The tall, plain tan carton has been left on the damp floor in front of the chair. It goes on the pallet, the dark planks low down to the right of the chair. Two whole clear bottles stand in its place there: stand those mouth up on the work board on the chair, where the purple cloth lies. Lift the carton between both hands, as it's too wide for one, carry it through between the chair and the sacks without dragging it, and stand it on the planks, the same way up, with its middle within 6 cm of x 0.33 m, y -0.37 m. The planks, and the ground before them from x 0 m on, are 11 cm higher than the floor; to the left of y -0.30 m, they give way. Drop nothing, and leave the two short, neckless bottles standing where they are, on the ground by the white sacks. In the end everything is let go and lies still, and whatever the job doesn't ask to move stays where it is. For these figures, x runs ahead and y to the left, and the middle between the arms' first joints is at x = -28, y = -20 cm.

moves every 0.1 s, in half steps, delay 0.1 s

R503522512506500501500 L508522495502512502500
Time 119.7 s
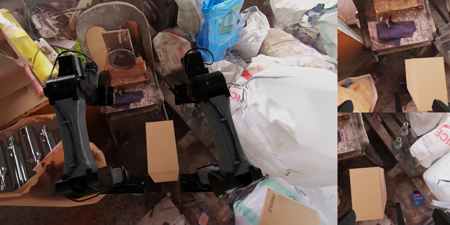C562 R522652344502589546600497501093 L433654343500589545600498503092

R506546527512500501500 L517546489503524506500
R509564537520498502493 L523556486505532506495
R512558549530498503493 L529542488515538509495
R511546559538498505500 L532530497521540508500
R508540567540498505495 L534532499519542508500
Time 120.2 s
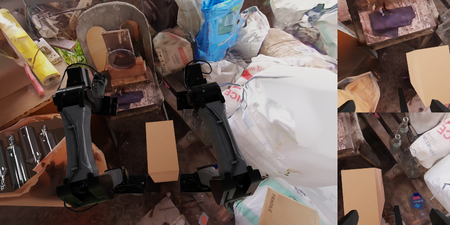C562 R524667347503588547600496501086 L435666339503591541600501491088

R506540571542498506495 L534532501520542506500
R506540573542496506500 L534534503518542506500
R503516558536496505500 L528518504516532503500
R503510560538496503495 L528516504518532504494
R502514564540496503495 L530522503518534504494
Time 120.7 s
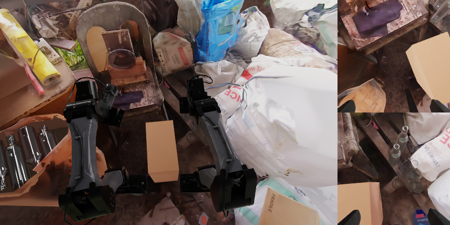C562 R526682354502582558600497501080 L439676337508590543596505472086

R509538563538498503500 L535536495516538503500
R508520551532498505500 L528520498514532501500
R505516559536498505495 L528518502516532501500
R504522567538496503494 L530522503518534504500
R508548567536498503500 L534536497516538503500
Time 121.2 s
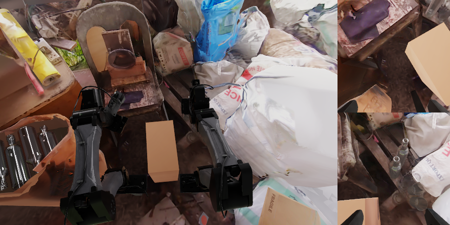C562 R527691360501574568600498501075 L442683335512589544591508459082

R505530555528498502500 L530522499514532501500
R505518561534498503495 L530520503516532501494
R506512569540496503495 L532524501516534501494
R510536567540496503500 L537536495516538503500
R508524551532498503500 L530522499514532501500
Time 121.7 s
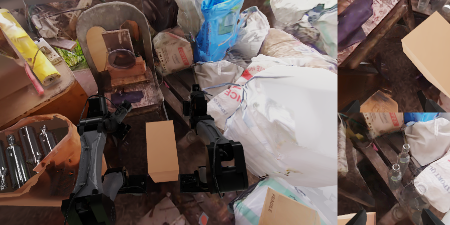C562 R529704368500565576600498502067 L446693333516588544582512445077

R503512556536496503495 L528520500514532501500
R502506566544496502495 L530522503516534501500
R506530567544498502500 L535536495516538501500
R506520547534498501500 L530524497514532499500
R506506549534498501500 L530522499514532501494
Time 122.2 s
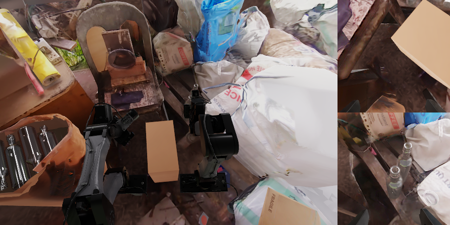C562 R530722374499559581600499502062 L450703330521588542570516431077

R505496559536498501500 L532524503516534501494
R507526559530498503500 L537538495514538501500
R506516549524498502500 L530524497512530499500
R505506557528498502500 L530522501514532499500
R502504564530498501500 L532526503516534499500
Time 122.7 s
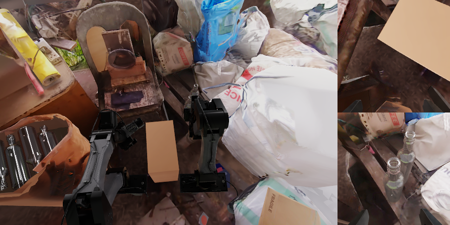C562 R531735378499554584600500502062 L453711328525588540558520421071

R502530564524498500500 L534542497514538501500
R503544552518498500500 L535558493512546503494
R502538548518498500500 L534564497514550503494
R503514540518498502500 L528544502514540501500
R503492532518500502500 L526538506516540499500
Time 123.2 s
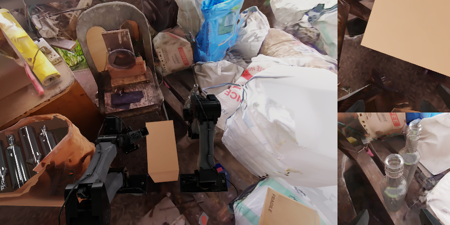C562 R531747384498551586600499503062 L457723325530588536539524411066

R504476524516500501500 L523532512518538500500
R504476522514500501500 L523536508514538499500
R504482520512500501500 L522530506512532497500
R504482518510500501500 L519520510514528497500
R503486514508500501500 L517514510512524495500
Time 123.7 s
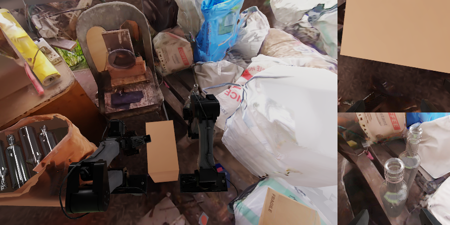C562 R531746387498547588600500503062 L458732324533588533521527406066

R501494506 L518514506508522495500
L516514501506520495500
L516514499506518495500
L516514497505518494500
L514514497505516494500
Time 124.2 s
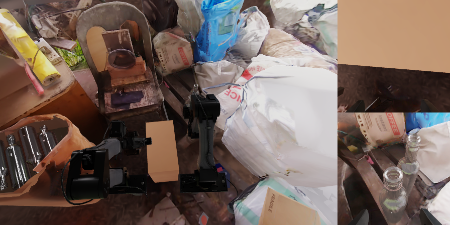C562 R531745388498544590600500503062 L459736325535588533512531406066

L514508497505514494500
L514502495503510492500
L514498495503508492500
L513498493501506492500
L513498491499506492500
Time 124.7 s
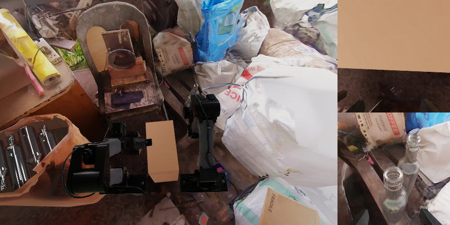C562 R531745388498544590600500503062 L459738326536587534507533406066

L513500491499506492500
L511500491499504492500
L507502493497502494500
L504500496
hold
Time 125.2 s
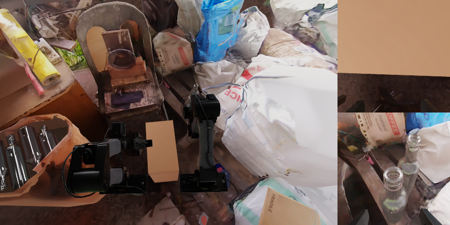C562 R531745388498544590600500503062 L461738325540586532506533406066

hold
hold
hold
R498518520
R497534538
R495542554
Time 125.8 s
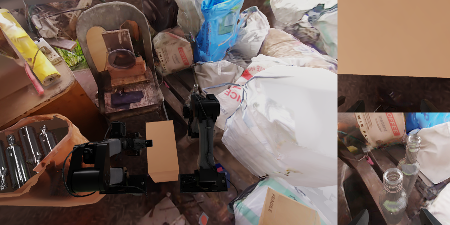C562 R531745390498543590600500503062 L461738325540586532506532406066

R496542552 L498498504
R496532546 L498498504
R494528542494498499500 L498498504
R496524520492498499460 L498498504
R496524504490498499460 L498498504
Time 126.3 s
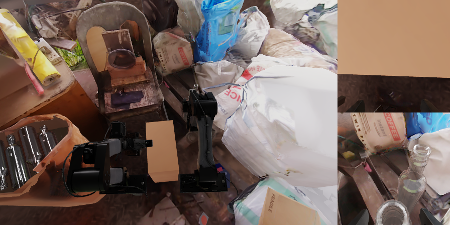C562 R531749401498541591600500503062 L461738325540586532506532406066

R497522490490498499460 L498498504
R497520490490500499473 L500498504
R497520490490500499473
R499520490490500499473
R498482498496500500490
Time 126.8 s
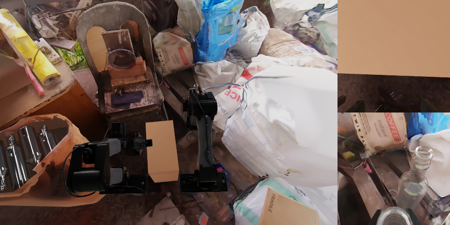C562 R531750403497540591600500503029 L461738325540586533506533406066

R497446506504500500490
R497416510506500501490
R495390512512500501490
R494362520520500502490
R495336532532500501490
R495344540536500501490
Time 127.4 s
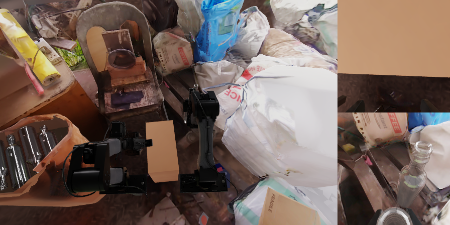C562 R530747400497549587600500503029 L461737325540586533506533406066

R487316537538498501490
R487344529534498501490
R482320523530496501490
R486344525532498501490
R476322518530496501490
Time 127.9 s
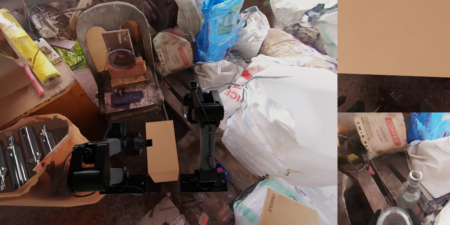C562 R530732403497546589600500504029 L461737325540586533506533406066

R478348518530496501490
R471328512528494502490
R477352514528496502490
R473326512528496502490
R477348514530496503490
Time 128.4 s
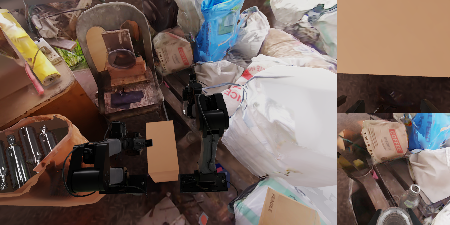C562 R528719402495546589600500506029 L461737325540586533506533406066

R471318514530496503490
R478336520534496503490
R482350525534498503490
R479320528538498503490
R479334528536498503490
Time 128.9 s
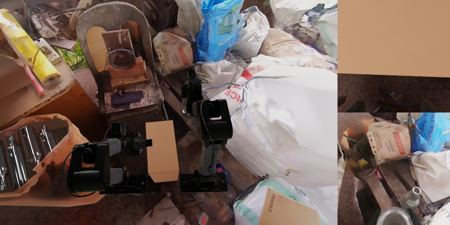C562 R525709400493549587600500508029 L461737325540586533506533406066

R481336529540498503490
R485350531542498504490
R480324526540498503490
R482330525538498503490
R482328527542498504490
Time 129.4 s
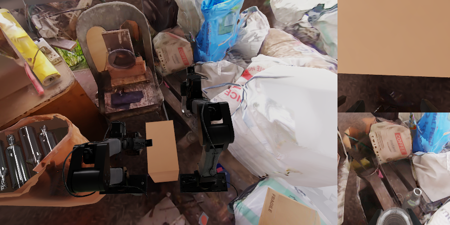C562 R524703400492551586600500510029 L461737325540586533506533406066

R487340529544500504490
R480316522542498504490
R480328520538498503490
R482328523542498504490
R486342525544498506490
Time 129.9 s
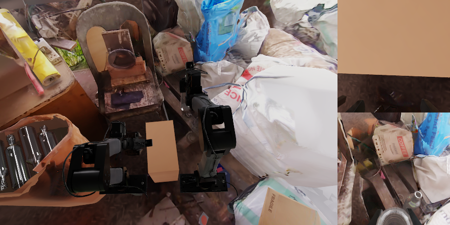C562 R522695400490550586599500511029 L461737325540586533506533406066

R482318519540498505490
R483326517538498505490
R484326519542498506490
R486338519546500506490
R479316514542498506490
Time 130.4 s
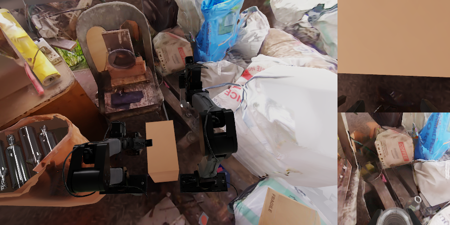C562 R521688401490550586599500512029 L461738325540586533506533406066

R479324512540498505490
R481324514542498506490
R487338513544500506490
R481312508542498506490
R481322508540498505490
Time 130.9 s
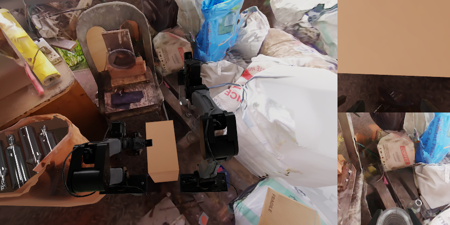C562 R519682401489550586599500513029 L461738325540586533506533406066

R481324510542498506490
R487338509544500506490
R464322501542496508490
R464332501540496507490
R468332503542498508490
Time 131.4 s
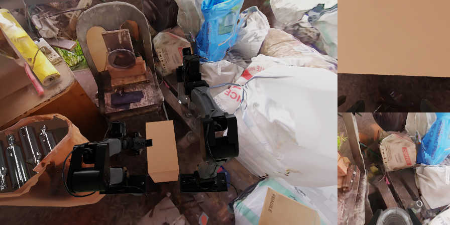C562 R516676401487551585599500516029 L461738325540586533506533406066

R486342505543502508490
R499356506542504508490
R474324502542502508490
R474322502542502508490
R476330502541500510490
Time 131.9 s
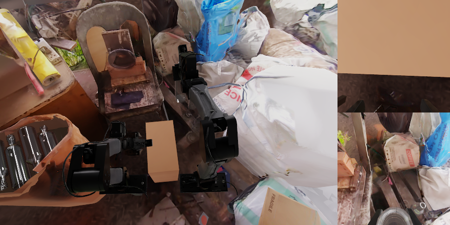C562 R512670401485550585598499518029 L461738325540586533506533406066

R460356495537496511490
R443384489529490509490
R421392487525486508490
R433394490527488510490
R432400496527488510490
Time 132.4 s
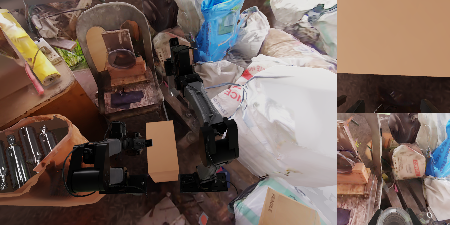C562 R501660399478545587597498526029 L461738325540586533506533406066

R430412498525490512490
R418418497525488512490
R430424502525490512490
R425434504523490512490
R425438506521490512490
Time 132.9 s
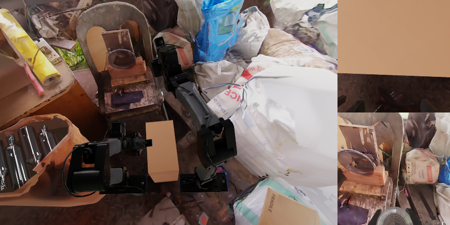C562 R487656395468543585593498536029 L461738325540586533506533406066

R413434507521490514490
R431430508523492514490
R427428504523492516490
R425430504523492516490
R411428504523490516490
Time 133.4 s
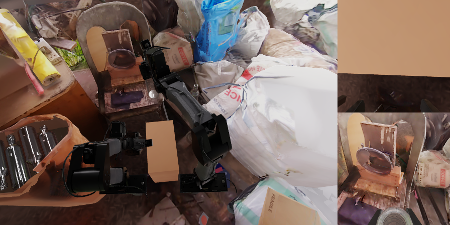C562 R473657393461544581590499544029 L461738325540586533506533406066

R427430508521492516490
R423430503521490516490
R423430503521490516490
R409432502519488516490
R427434504519492516490
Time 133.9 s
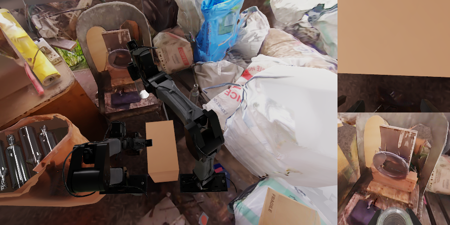C562 R459656392454543578586499552029 L461738325540586533506533406066

R422436497519490516490
R422438497517490515490
R410434500519488518490
R428434502519490518490
R424436497517490517490
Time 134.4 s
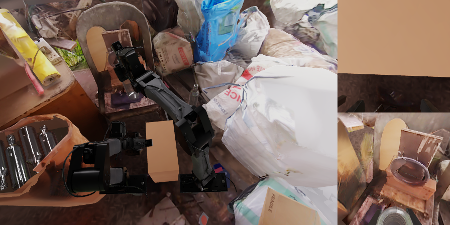C562 R446656391448543574581499558029 L461738325540586533506533406066

R420436497517488517490
R404432496517484517490
R420436495517486517490
R419438489515486517490
R415440489515484517490
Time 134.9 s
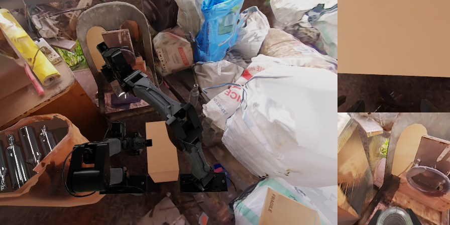C562 R431656389441542569576499565029 L461738325540586533506533406066

R406438492515482517490
R401444487515480517490
R403452482515478517490
R427466486513484515490
R449476492513488515490
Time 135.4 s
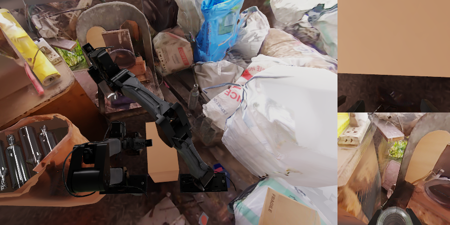C562 R416657387435541564570499572029 L461738325540586533506533406066

R468480497513494515490
R476476502515496517490
R480482504517496517490
R480486504517496517490
R480486504513496515490
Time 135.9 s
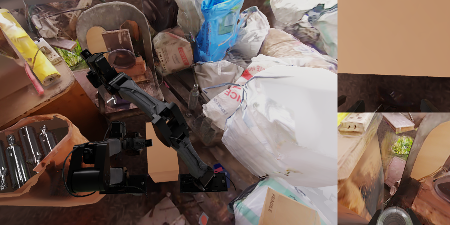C562 R413664386435544561568500573029 L461738325540586533506533406066

R480480504513496513490
R480476504513496513490
R482486504511496511490
R482494502509496511490
R482500502507496509490
R482506502505496506490
R484512503505496506490
R484518501504496504490
R484518501504496504490
R484520501
R484524501502496502490
R484524501502496502533
R484524501502496502533
R484524501502496502527
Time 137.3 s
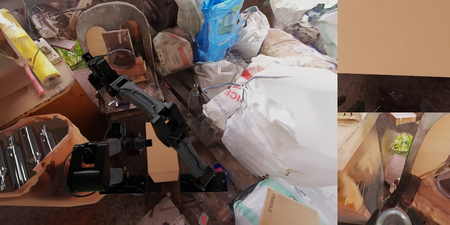C562 R414667386435546561568499573033 L461738325540586533506533406066

R484526499
R488530499
R490530497
R492520495
R494504495
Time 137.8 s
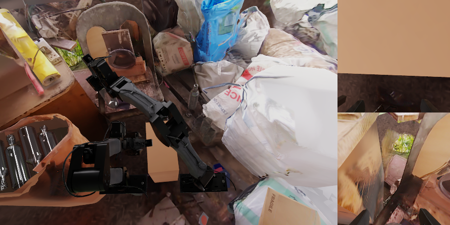C562 R412670386434545560567499574060 L461738325540586533506533406066

R496494496
R498492498
R502494498
R502494500
R502494500
R502494500
R502494498
R502494500
R502496500
R502494500
R502496500
R502496500
R502496500
R502496500
R502496500
R502496500
R502496500
R502496500
R502496500
R502496498
R502496500
R502496500
R502496500
R520488482
R539480465
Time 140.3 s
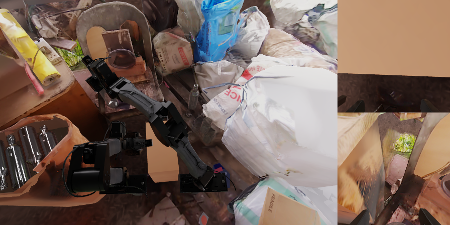C562 R411671386433545560567499574060 L461738325540586533506533406066

R562472455500502500500
R572444460505504506500
R573432468509506511500
R579444487509510511500
R588466508507516509500
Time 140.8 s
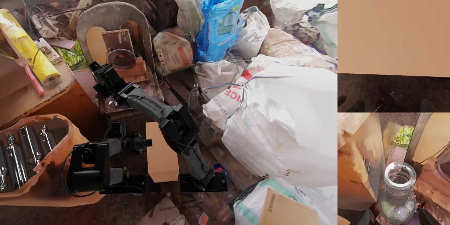C562 R423670375435549558567500575060 L461738325540586533506533406066

R596484522505522506500
R568490522505518506500
R566488522505518506500
R572484524507518507500
R592486526505522506500
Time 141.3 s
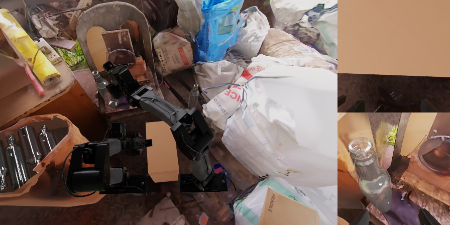C562 R436670376439549562571500570060 L461738325540586533506533406066

R574480526507520507500
R572478526507520509500
R574484524507520507500
R592494524505524506500
R574488524505520506500
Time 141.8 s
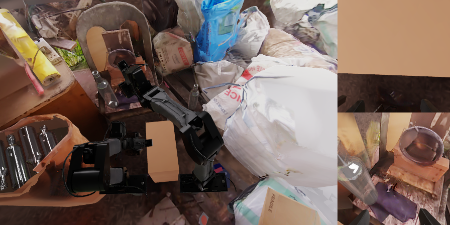C562 R452672379446549568578500563060 L461738325540586533506533406066

R572486522505520506500
R574488522505520506500
R592496522506524505500
R573492520506520505500
R570494522505520506500
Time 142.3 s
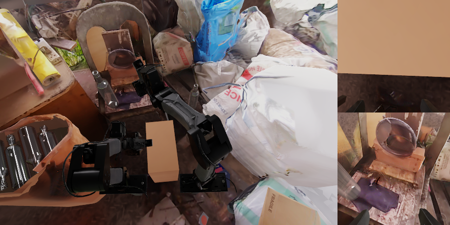C562 R467674382454550573584500554060 L461738325540586533506533406066

R572496522505520506500
R590506524506522505500
R573500520506518505500
R567500520506518505500
R567504520508518505500
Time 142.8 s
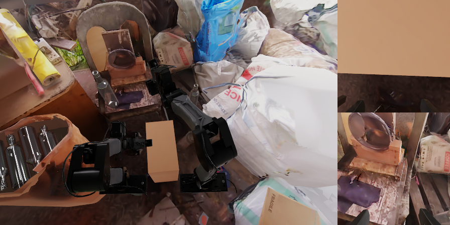C562 R481677386462551577590500544060 L461738325540586533506533406066

R582512523506520505500
R567506520506516505500
R562506521508516505500
R560510521508516505500
R574524522508518505500
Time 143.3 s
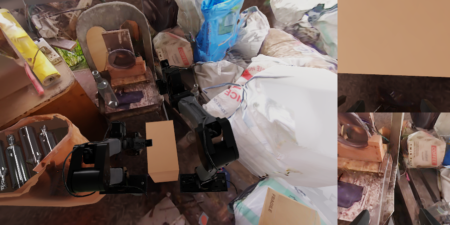C562 R494682389471551581594500535060 L461738325540586533506533406066

R559516519506514503500
R554522521506514503500
R554530525506514503500
R570550528504518502500
R556550523500514502500
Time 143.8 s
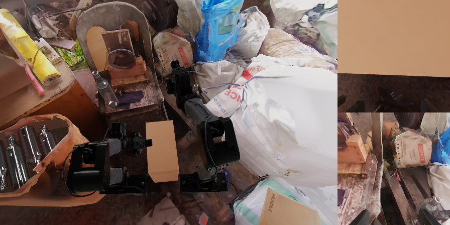C562 R506685392479549585597500525060 L461738325540586533506533406066

R552556523500514502500
R552556525502514502500
R564566530502516502500
R552556523500514500500
R550556522500514500500
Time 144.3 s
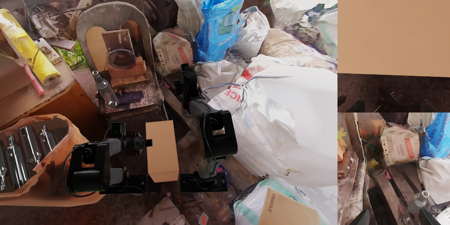C562 R517695396487550586599500515060 L461738325540586533506533406065

R550554524502514500500
R564568528502518500500
R555560519500516500500
R549562518500518500500
R546564524502518500500
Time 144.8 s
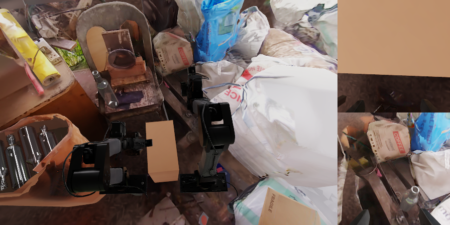C562 R526705399494551586600500508060 L461738325540586533506533406065

R558578529502522500500
R554564523502522500500
R550556528504518500500
R545550536510514501500
R549566542508512501500
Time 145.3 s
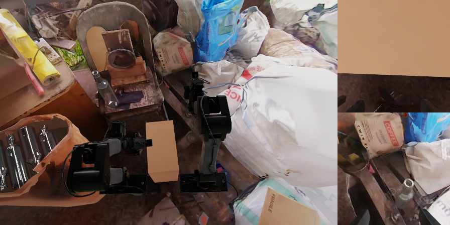C562 R531718402499554584600499502060 L461738325540586533506533406065

R541550534508510501500
R533544535510508501500
R525536540512506501500
R522544542512504501500
R523548532508504501500
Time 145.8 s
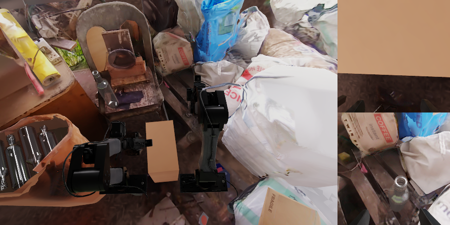C562 R537730406503553585600499498060 L461738325540586533506533406065

R520536524506502501500
R514526523508502501500
R512520523508500501500
R510524521508500501500
R511526517
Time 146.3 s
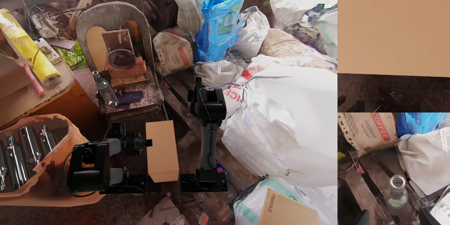C562 R538737409503552585600499497060 L461738325540586533506533406065

R511526515
R511524515
R511524517
R511522515
R511518511
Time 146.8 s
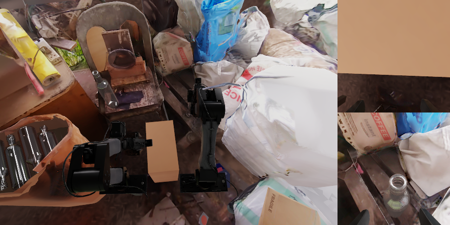C562 R539740411503552585600499497060 L461738325540586533506533406065

R511514509
R511510507
R509512507
R509512507
R508512505
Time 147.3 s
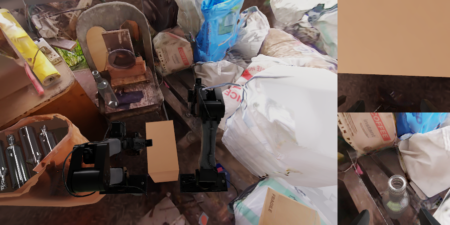C562 R539741411503551586600500497060 L461738325540586533506533406065

R506506503
hold
R500496504
hold
hold
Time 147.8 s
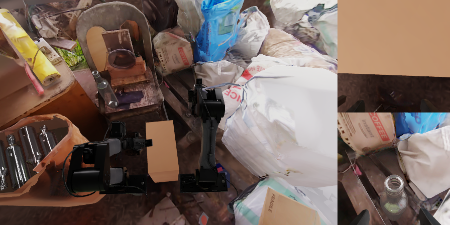C562 R540742412503550586600500496060 L461738325540586533506533406065

hold
R500504498
R500504498
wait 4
R499524510
R500546524
R501558538
R500554544
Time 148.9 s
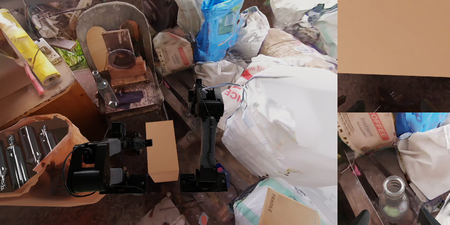C562 R540745414503550586600500496060 L461738325540586533506533406065

R500530548
R500514548
R500508528496500500460
R497512508492500501460
R497520492490500501460
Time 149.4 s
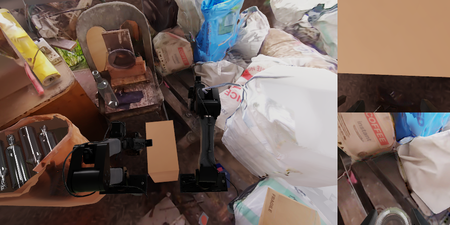C562 R541750424504547588600499496035 L461738325540586533506533406065

R497522488490500501473
R497522490490500501473
R497522488490500501473
R498482498496500500490
R497440506504500500490
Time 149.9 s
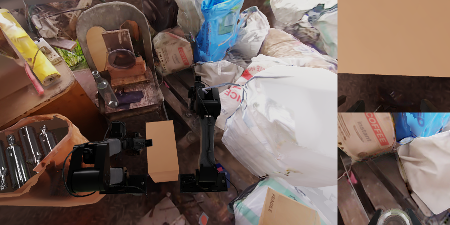C562 R541750425504547588600499496028 L461738325540586533506533406065

R497412510508500501490
R497384512510500501490
R495358516518500500490
R496358524524500500490
R497360536530502499490
R496338542536502499490
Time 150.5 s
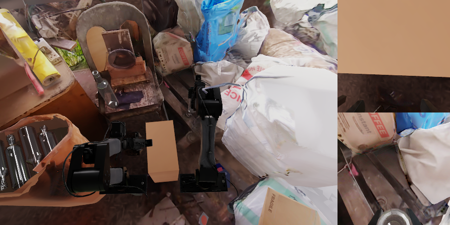C562 R541748422503554584600500497028 L461738325540586533506533406065

R497346540536502499490
R501350540536502499490
R501358540538502497490
R488328525536498499490
R488332525534498499490
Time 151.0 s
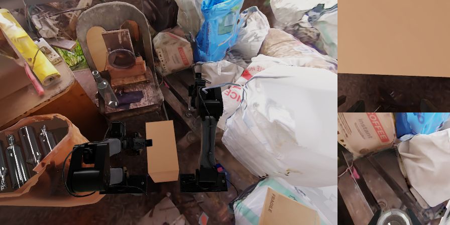C562 R541744422503554584600500497028 L461738325540586533506533406065

R491334529536500499490
R493348540538500499490
R480326526536496499490
R480336522534496499490
R482338525536496499490
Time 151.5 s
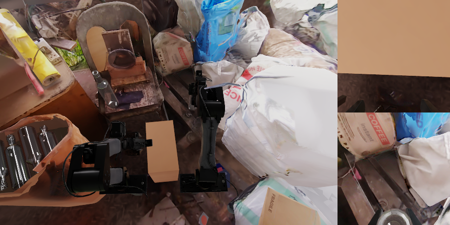C562 R540737421503555584600500497028 L461738325540586533506533406065

R485352533538498499490
R474330518534496499490
R475340516532496499490
R476342518534496499490
R483356529538498499490
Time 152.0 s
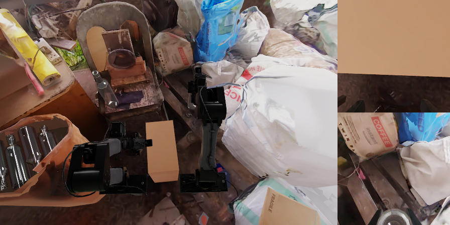C562 R538730419502555584600500498028 L461738325540586533506533406065

R477334514536496499490
R479344512534496499490
R481346514534496499490
R484356525536498499490
R475334512534496499490
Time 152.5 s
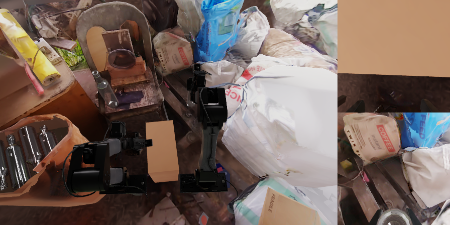C562 R536722419500553585600500500028 L461738325540586533506533406065

R475342510532496499490
R479344514534496499490
R486356521538498499490
R477336508534496501490
R479346506532496501490
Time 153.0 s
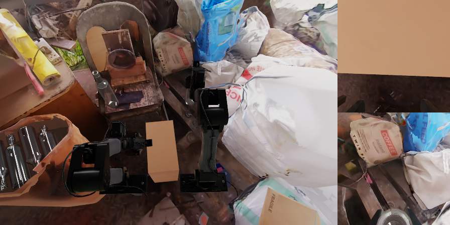C562 R533716418499553585600500502028 L461738325540586533506533406065

R481346510534496501490
R485358517538498499490
R474338504534496501490
R474346504532496501490
R477346506534496501490
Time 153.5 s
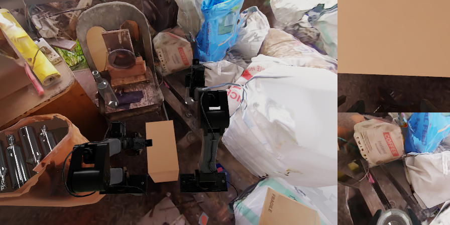C562 R532710417498553584600500503028 L461738325540586533506533406065

R485356515538498501490
R477332506536496501490
R480340504534496501490
R479340508536496501490
R485348517540498501490
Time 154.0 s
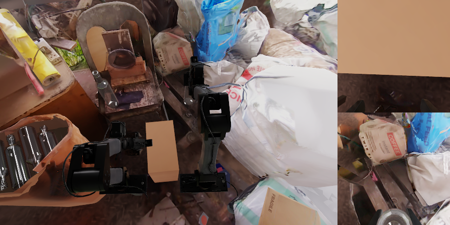C562 R529705414496555583600500505028 L461738325540586533506533406065

R475322508538496501490
R475328508536496501490
R477328512538496501490
R484334523544498502490
R492350525542500502490
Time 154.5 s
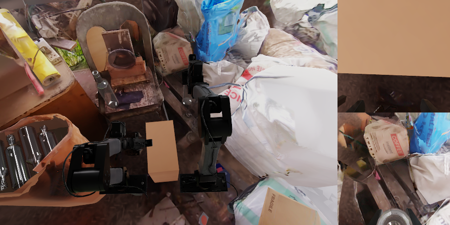C562 R526699412494556583600500507028 L461738325540586533506533406065

R479318510540496501490
R479316510540496501490
R481324512540498501490
R489354515538498501490
R482352500530498503490
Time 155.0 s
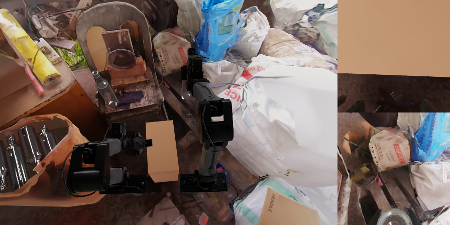C562 R524687412493551586600500509028 L461738325540586533506533406065

R469330485526494502490
R471330487528494502490
R478336496534496503490
R471328489534496503490
R456324478528494502490
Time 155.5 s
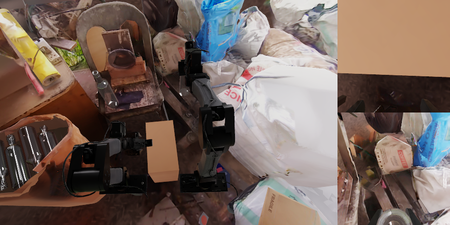C562 R520676410490550586599500512028 L461738325540586533506533406065

R460342478526496502490
R473356486528498504490
R459360482528496504490
R434360476526490504490
R443368481526492504490
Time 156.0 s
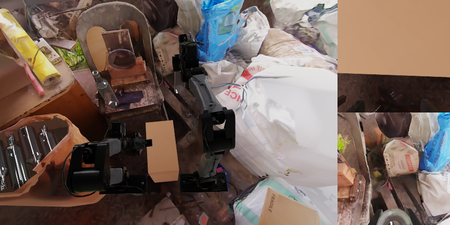C562 R512665408485551585598500518028 L461738325540586533506533406065

R429376482528488506490
R431388484527490508490
R423396483525488508490
R447398489527492510490
R438404493527492510490
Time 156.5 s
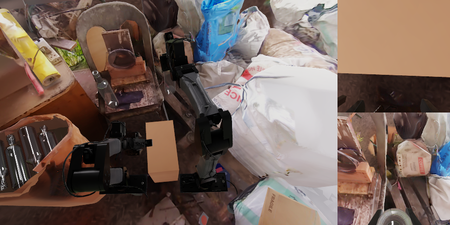C562 R498660404477551583596499528028 L461738325540586533506533406065

R434412496525492510490
R420414497525490510490
R439418505525494512490
R433432506521492512490
R433444508519494512490
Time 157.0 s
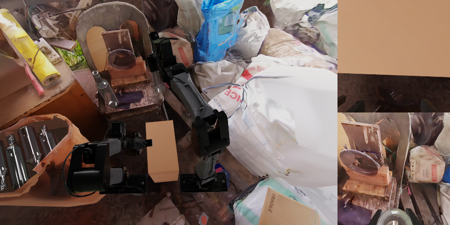C562 R483655400467548581592499538028 L461738325540586533506533406065

R419444509519490512490
R437442509519494512490
R429436504521492512490
R427434504521492512490
R415434505521490514490
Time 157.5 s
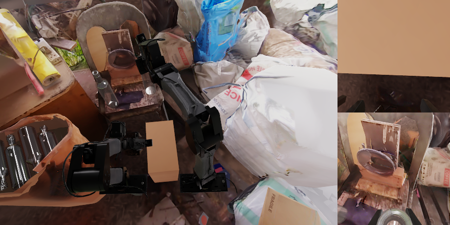C562 R470657399460549578589499546028 L461738325540586533506533406065

R433436506519494514490
R431440504517492514490
R429440504517492514490
R413438505517490514490
R433440504517492514490
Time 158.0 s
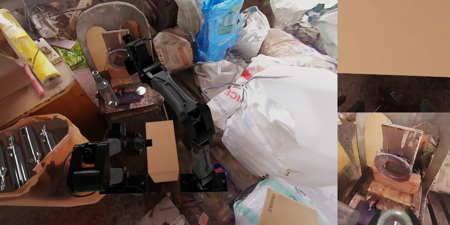C562 R457656398454548574585499553028 L461738325540586533506533406065

R428442498517490514490
R426442498517490514490
R416440501517488514490
R414444501517486514490
R414450495517486514490
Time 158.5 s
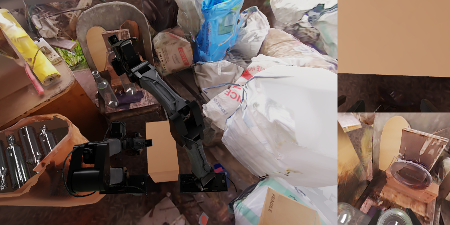C562 R441656397447548570580499561028 L461738325540586533506533406065

R438464497515490513490
R458476502515494513490
R477478508515498513490
R483482511517500515490
R485488513517500515490
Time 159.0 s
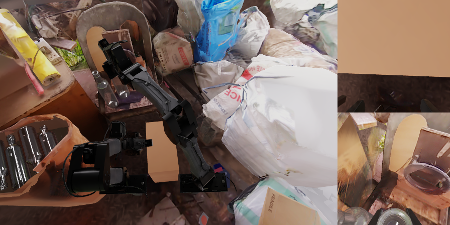C562 R432660395444549567576499565028 L461738325540586533506533406065

R487488513517500515490
R489482513515500513490
R487478511515500513490
R487476511513500511490
R487484509511500509490
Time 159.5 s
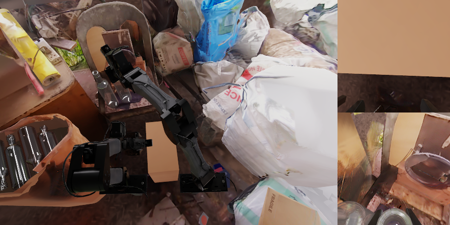C562 R433667394445551566576499565028 L461738325540586533506533406065

R489492509509500509490
R491498509507500507490
R491504509505500506490
R491510507504500504490
R492516505
R492518505502500502490
R492522505
R492522505502500502533
R492522505502500502533
R494522505500500502528
R494526503
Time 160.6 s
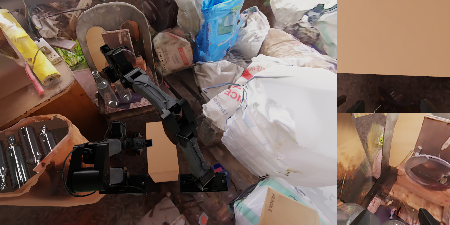C562 R432667395444550566576499565059 L461738325540586533506533406065

R496526502
R496524500
R498516500
R500506500
hold
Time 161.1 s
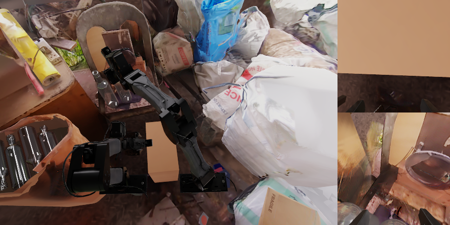C562 R432670395444551566576499565060 L461738325540586533506533406065

R500496500
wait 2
R518488479
R534480459
R553470440498500502508
R564428433503500508508
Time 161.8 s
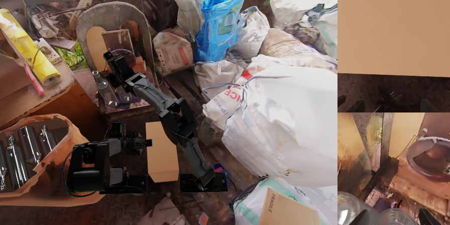C562 R434676392446554564576500565062 L461738325540586533506533406065

R568426430501502508500
R570434436493504513500
R577446442483506517500
R574460452476508518500
R583476449471508516508
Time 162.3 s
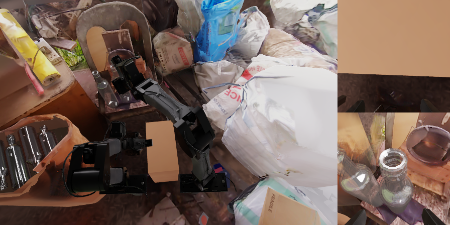C562 R445670380443555561576507564068 L461738325540586533506533406065

R582488439465506515508
R578494436465506513505
R580492435465506515505
R580494431463506515505
R576496432465504515500
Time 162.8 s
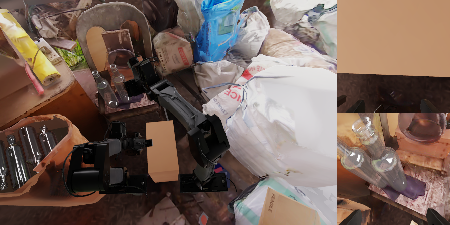C562 R459671373441561553578526557079 L461738325540586533506533406065

R576498430463504515500
R576502428461504515500
R568504430463502513500
R569510426461502515509
R567518421458502516509
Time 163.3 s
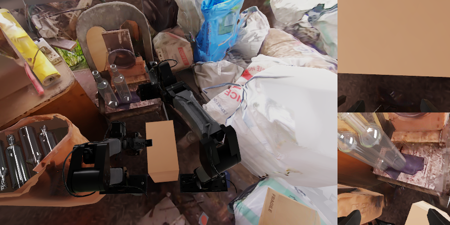C562 R472673366439566544578542547080 L461738325540586533506533406065

R561518427463502515500
R559522427461502515500
R555526424458500516500
R548522430463500515500
R546530428460500517500
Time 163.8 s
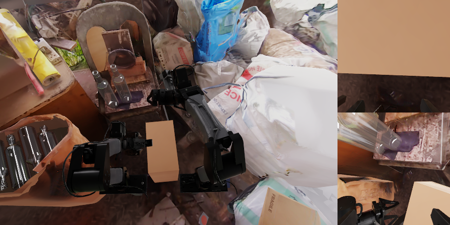C562 R485681358434569531575559530089 L461738325540586533506533406065

R545534426460500517500
R540530431465500515500
R538536431464498517500
R534542433464498519500
R530544434464496517500
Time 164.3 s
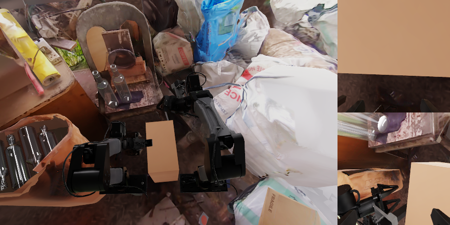C562 R494689352430568521571568515089 L461738325540586533506533406065

R528556436460498517500
R526562436458496518500
R525558438460498519500
R525558438460498519500
R524556436460498521500
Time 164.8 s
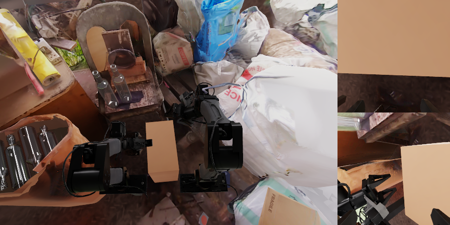C562 R502704345425565509565576496089 L461738325540586533506533406065

R521550438460500521500
R517552439460500521500
R511542447462500521500
R506536450464500521500
R502526454466500519500
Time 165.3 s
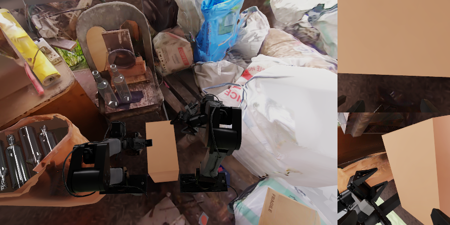C562 R508719340420560499559578480089 L461738325540586533506533406065

R498516458470500518500
R495506463473500516500
R493500467475502516500
R494496471477502514500
R494494475479502514500
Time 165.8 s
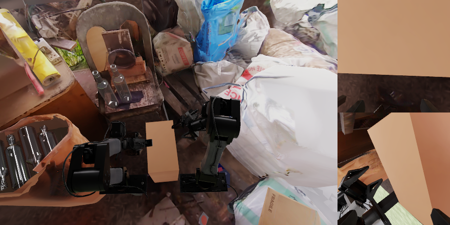C562 R509727337418556493556578472089 L461738325540586533506533406065

R496492480481502512500
R496492482481502512500
R497490486483502513500
R497484488485502511500
R497478492489502511500
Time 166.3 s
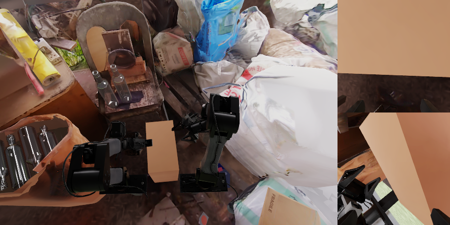C562 R509730335417554490554577467089 L461738325540586533506533406065

R497474494491502509500
R497474494491502509500
R497474494491502509500
R497474494491502509500
R497476490489502509500
R497480484487502507500
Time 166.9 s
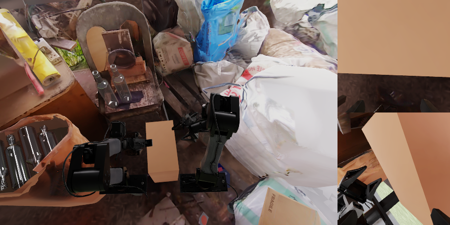C562 R509730336415553491552579467089 L461738325540586533506533406065

R496484480486500505500
R496488482488500503500
R497490486490500501500
R499494492494500501500
R498496496
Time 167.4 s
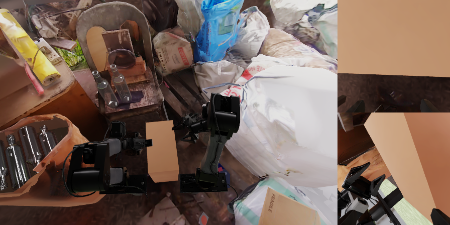C562 R508728335414550489550578463089 L461738325540586533506533406065

hold
hold
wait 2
R500526504 L500528500503502492500
R497554506502498502500 L502554502505506486500
R495582508 L506576503508508477500
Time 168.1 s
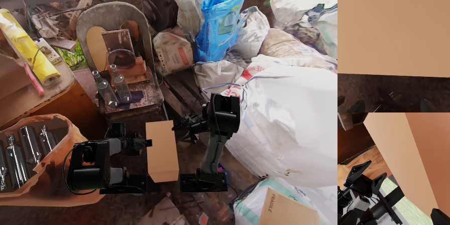C562 R508728334414549488550578462089 L461738325540586532507532406065

R493600509504498504500 L511578513518512473500
R495576512508498503500 L511538533528512478500
R491566515512498501500 L516524546534512481500
R485560517514498501500 L520518548536512481500
R475564512512498501500 L527532534526510480500
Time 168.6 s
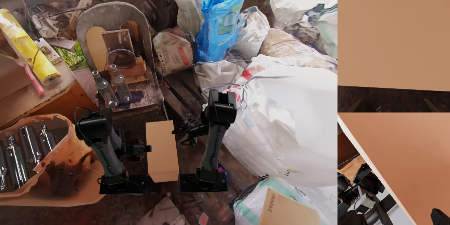C562 R507741334412546487547578459089 L462755322552581527509527404065

R468564503506500501500 L531530531522510482500
R468546503 L531510539523508488500
R472530502 L531494537521506490500
R470510493499504506500 L538478523515506483500
R469498485495504514500 L542472508508508477500
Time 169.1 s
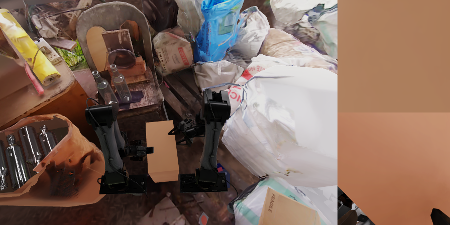C562 R503748336412546488547580463089 L466761324558576530506533406065

R465484483490504521500 L551466496507514468500
R458474480487506529500 L563456493510520459500
R458470480487506529500 L563452491510520459500
R460468480487506529500 L563450493510520459500
R460458480485508531500 L565438496512522457500
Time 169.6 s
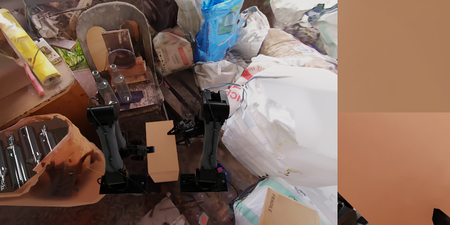C562 R502748336412545488546581463090 L467761325558575531507533406065

R459448482485508533500 L566426500514522455500
R457438482483510535500 L568416502516524453500
R457428484483510537500 L568406502518524453500
R457414482483510535500 L568396500516524453500
R455402482485510535500 L567392496514524453500
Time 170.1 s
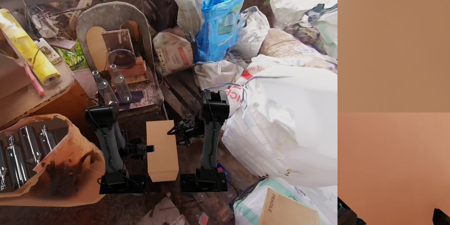C562 R501748336411545489546581463090 L467758326558575532507535406065

R454384478483508535500 L567382492512524451500
R452372474483508533500 L566376484508524451500
R449360465479508532500 L562366475504524450500
R447350461479506532500 L561360467500524448500
R449346461479506530500 L563354467500524448500
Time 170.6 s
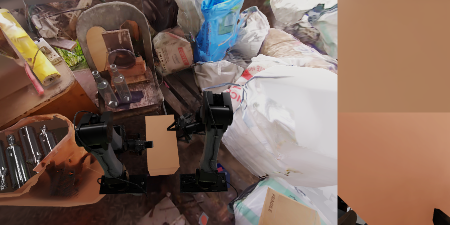C562 R501735338412547493546583470090 L466744329560572535506540408065

R453346462479506528500 L567350470499526446500
R457350460482506527500 L573350472499528444500
R459356458482506527500 L575350472497528442500
R468368455488506523500 L583358471499530438500
R476378456492506521500 L591360470500532434500
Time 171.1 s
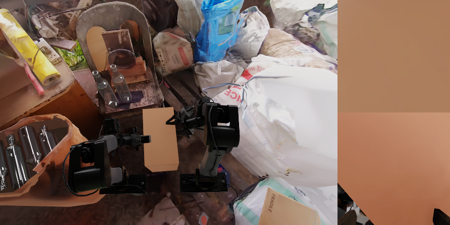C562 R501714338413550498549583473090 L467726330563569535506541409065

R473406462490506525500 L587382473502532436500
R489416463498510522500 L600384479506536432500
R505424466508512519500 L614380482508540428500
R499432470508510521500 L608386485512536433500
R498442474514510519500 L605394489514538431500
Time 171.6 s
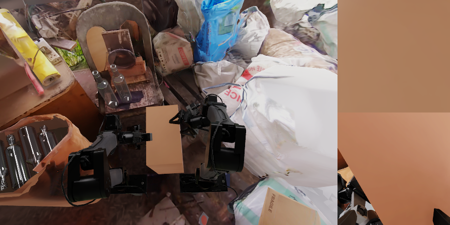C562 R507704335418557507554580475090 L473719328572563528505536407065

R500460476517510517500 L605404495516538429500
R514472475519516514500 L617412496518544425500
R520478478521518510500 L621422492517548423500
R517480485521516512500 L621422496516544427500
R515482493521514512500 L618414502522544434500
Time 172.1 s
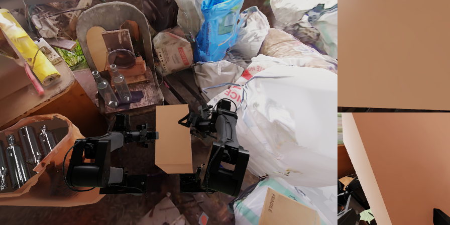C562 R519702333428564526560577478090 L486719329584550521504534406065

R511484507521512516500 L615404514527540440500
R507484517521510516500 L610398526531540444500
R490484525520506520500 L597398535533538449500
R481476538522508526500 L588394546534538453500
R471468534519506532500 L577382543540536455500
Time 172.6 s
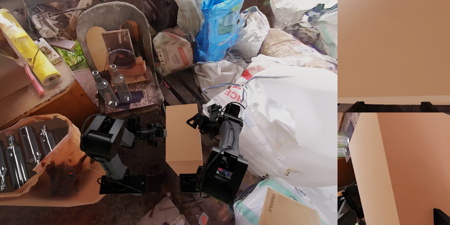C562 R528704336439570538568570480091 L497723331590541517505528404065

R464460527517504538500 L568374532546536458500
R460456543519502540500 L568374544546536458500
R459454539518502542500 L567376540544536458500
R459452559523500540500 L571380558544538458500
R454450550520498542500 L566380544544536460500
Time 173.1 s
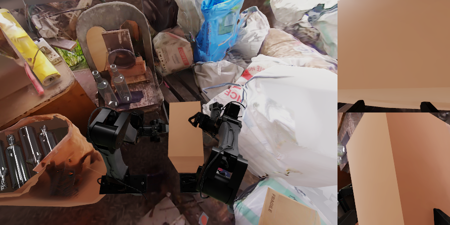C562 R531707340446571545572567481091 L500724338591539516506527404065

R448450564524496542500 L565380556544536460500
R441448573526492544500 L561382561541536461500
R438448563526490546500 L559384555541534463500
R435444559524488548500 L556388549539534465500
R430444546520486550500 L555392537537536467500
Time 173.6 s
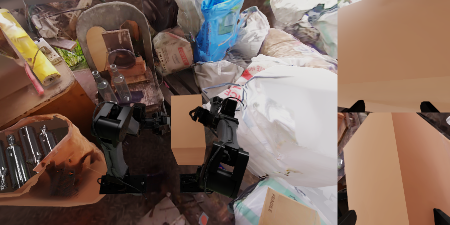C562 R533707350452570553576564485091 L502723347592536516506529405065

R426446542516482550500 L553400533533536467500
R423448535514480549500 L552404527533536469500
R422448521510478549500 L551406514533536471500
R422450515510478549500 L551406508533536471500
R417452509510474547500 L550414504530534473500
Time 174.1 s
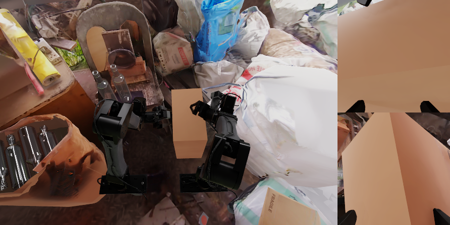C562 R535706358454566560575565487091 L503720355593532517506533406065

R415454509510474545500 L548418506528534474500
R413454511510472545500 L547420508528534474500
R411452510512470545500 L545420510528532474500
R407454504510470543500 L544424504528532476500
R406454498510468543500 L542426498528530476500
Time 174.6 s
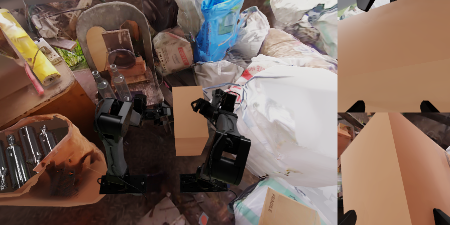C562 R536706362454564562574566486091 L504719358594531516505533406065

R404454494508468543500 L543426494526530476500
R404454494508468543500 L543428494526530476500
R404454494508468543500 L543426494526530476500
R404454494511468541500 L543426494528530476500
R404454494511466541500 L541426493528530478500
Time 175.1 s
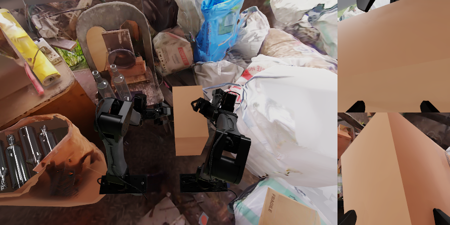C562 R536706362454564562573566486091 L504719359594530515505533406065

R404454492511466541500 L541426493528530478500
R404454492509466541500 L543426494528530478500
R404454492509466541500 L543426494528530476500
R404454494511466541500 L543426492528530476500
R404454492511466541500 L541426491528530476500
R404454492511466541500 L541426491528530476500
R403454508514466541500 L542426508528530476500
R401452526519464540500 L542426526528530476500
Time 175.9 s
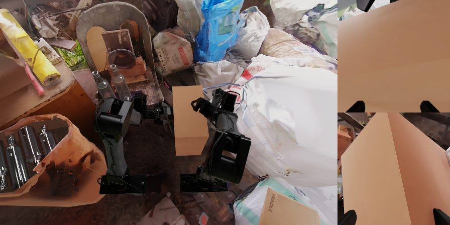C562 R536706363454564562573566486091 L504719359594530515504533406065

R400450546523464540500 L544426546528530478500
R397446557527462540500 L543426558530530478500
R396444561529460541500 L545426560530530478500
R394444561529458541500 L545430558528530478500
R393444559529456541500 L547434556524530480500
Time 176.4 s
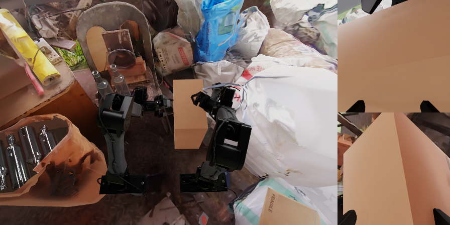C562 R536706372454560565573567490091 L505718370595529515504535406065

R391442559529456539500 L548436554524530480500
R389440559531452537500 L550438554524530482500
R387440558531450537500 L552440553524530482500
R385440558531448535500 L554442549524530482500
R385440556531446535500 L556444545522532482500
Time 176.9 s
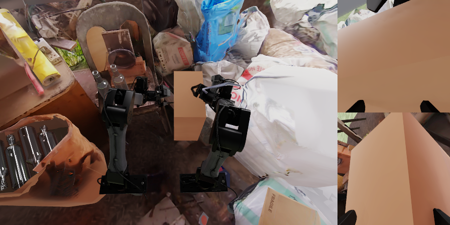C562 R537707386451554569572569497091 L505718386595528515503538408065

R385438554531446533500 L557446543522532482500
R383438552533446533500 L561444541522532482500
R385436550533446531500 L565444540522532482500
R387438550534446529500 L569442536522534482500
R387438549534446529500 L573442532524534482500
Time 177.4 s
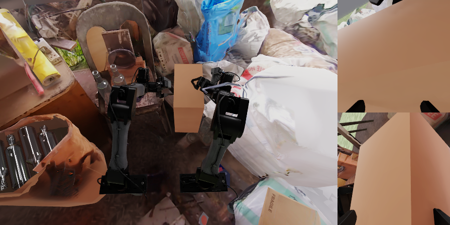C562 R538708401446548569570572505091 L506721403595529514500543410065

R388438547534444529500 L576442529522534480500
R388440541532444527500 L577444521520534482500
R388442537532446527500 L579446515520534482500
R387448528528446526500 L580448503517532483500
R387454524526446526500 L583452495515530485500
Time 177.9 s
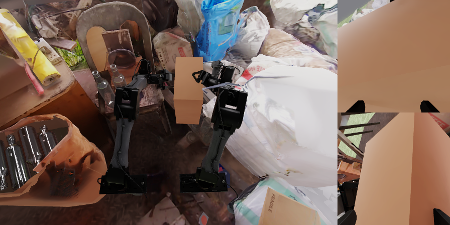C562 R540709412442543569568573512091 L507722415595530514498547412065

R388464518524448524500 L583460487513526487500
R389472512524450524500 L586468483513524491500
R388474500522452522500 L584472475513522493500
R388474494522454522500 L587472471515522493500
R390472493522454520500 L587470467515522493500
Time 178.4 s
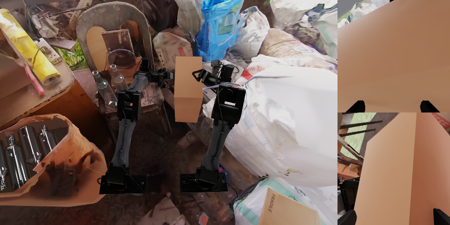C562 R540714418439541567565575514091 L507726421593533515497547412065

R391478489520456520500 L587476467514522495500
R391484487518458520500 L587480465512520495500
R391484485516458521500 L587480463512522495500
R393488483514460521500 L588484461510520495500
R393494481512460521500 L588488461508520497500
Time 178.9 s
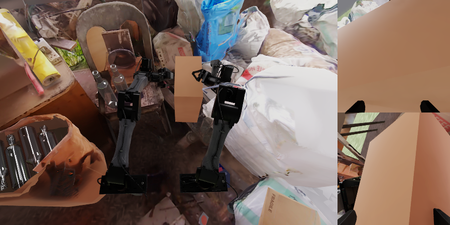C562 R540714419437539568565574518091 L507726422592534517498549413065

R393500479510460521500 L588494459508520499500
R394504477508462521500 L586496457504520500500
R394504477506462521500 L586496455504520498500
R394504475504462520500 L586494453502520498500
R394502475504462520500 L586494453502520496500
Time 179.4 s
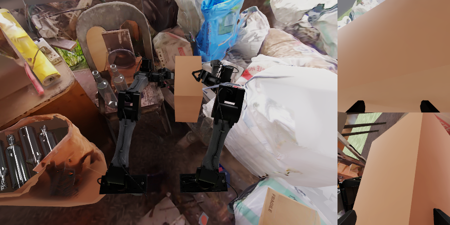C562 R540715420437537568565573520091 L507727423592535519498551414065

R394502473504462520500 L586494453500520496500
R394502473504462520500 L587492451500522496500
R394502473504462520500 L587492451500522498500
R394502473504462520500 L587492451500522498500
R394502473504462520500 L587490451498522496500
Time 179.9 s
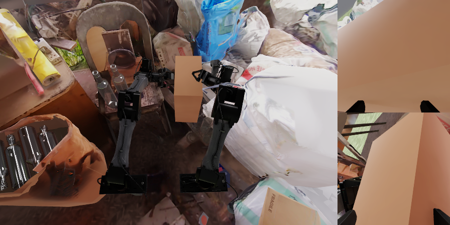C562 R540715420437537568565573520091 L507727423592535519498552414065

R394502473504462520500 L586488453500522496500
R418522477498472518500 L566502460494514501500
R439540481493482513500 L545512468487506507500
R457536486493490509500 L530512475487502509500
R475532492495496506500 L520508480487500509500
R488528495496502504500 L510500483491500509500
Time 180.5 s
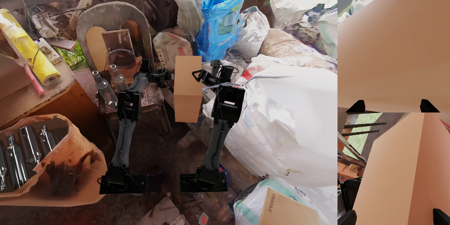C562 R540715420437537568565573520091 L506729424590538520498551414065

R504522498496506500500 L501492488493498507500
R506518497496506500500 L499480486495500506500
R510512495498506500500 L493472489
R512504495498506498500 L485464491
R515496493500506498500 L481458492504500504500
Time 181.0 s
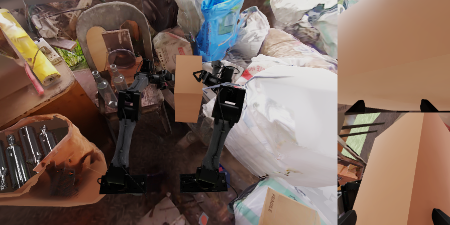C562 R542716419438538569565574517090 L506731421589543519497544410065

R513482491502506496500 L483446490505498506500
R513468489505508494500 L481434490507498507500
R508440479505512492500 L483410485509496509500
R506412476509514489500 L486390481509494511500
R500384474511518487500 L490374473511492513500
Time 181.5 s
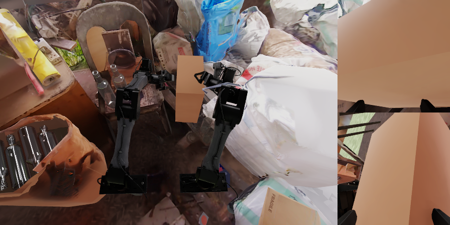C562 R543715415440542568565575511090 L505726417587546517496542409065

R502370478514520483500 L497366468511492513500
R502372478514524483500 L501370462509492513500
R500384476510526483500 L503378460507492515500
R501428486507522487500 L507420468503494510500
R506464499505518490500 L506456480499496508500
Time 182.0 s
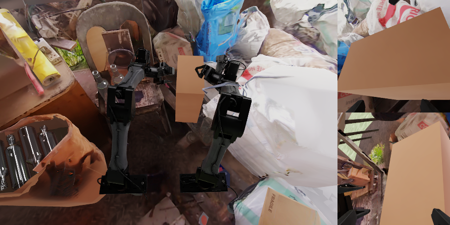C562 R542694409447543573570571509090 L503705412583551524497547412065

R509492509505514492500 L499488490495496506500
R509502509503512494500 L497500494494496503500
R507496511506510495500 L496496496
R507494513509510493500 L498492498
R507488513511508493500 L498492498
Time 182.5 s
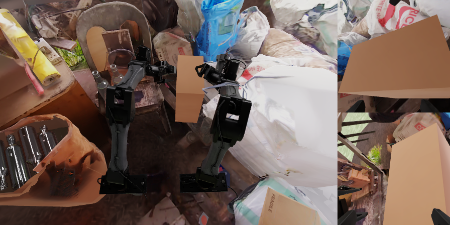C562 R542692407451546575572570504090 L504701410581553524496546412065

R507480515513504493500 L500492498
R507472517514502495500 L500490498
R505472514514502495500 L500490498
R503476510510500497500 L500490498
R501482506508500499500 L500488498
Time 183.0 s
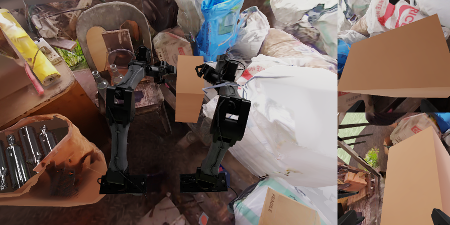C562 R543692408455545577573568503090 L503701409581554524497545411065

R500488502 L502490500
R498492500 L502494500
R498496498
hold
R498504498
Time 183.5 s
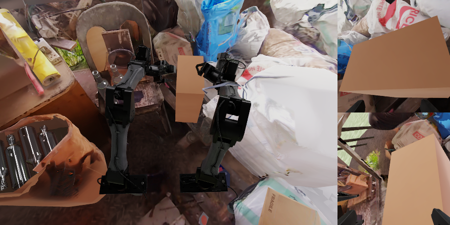C562 R543689409455543579574567506090 L503700409581553525497546411065

R498504498
R498504498
R498504498
R498504498
R498504498
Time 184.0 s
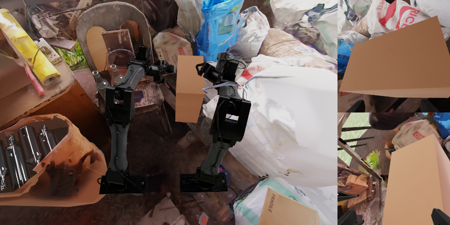C562 R543689409455543579574567506090 L503700409581553525497546411065

R498504498
R498504498
R498504498
R498504498
hold
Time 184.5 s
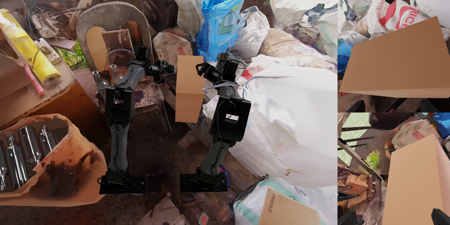C562 R543689409455543579574567506090 L503700409581553525497546411065

R498504498
hold
hold
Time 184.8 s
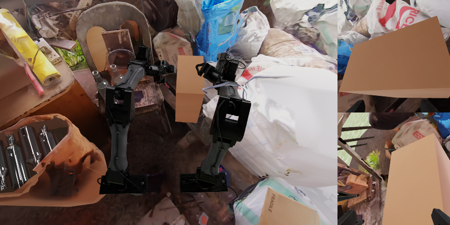C562 R543690409455543578574567506090 L503700409581553525497546411065

done
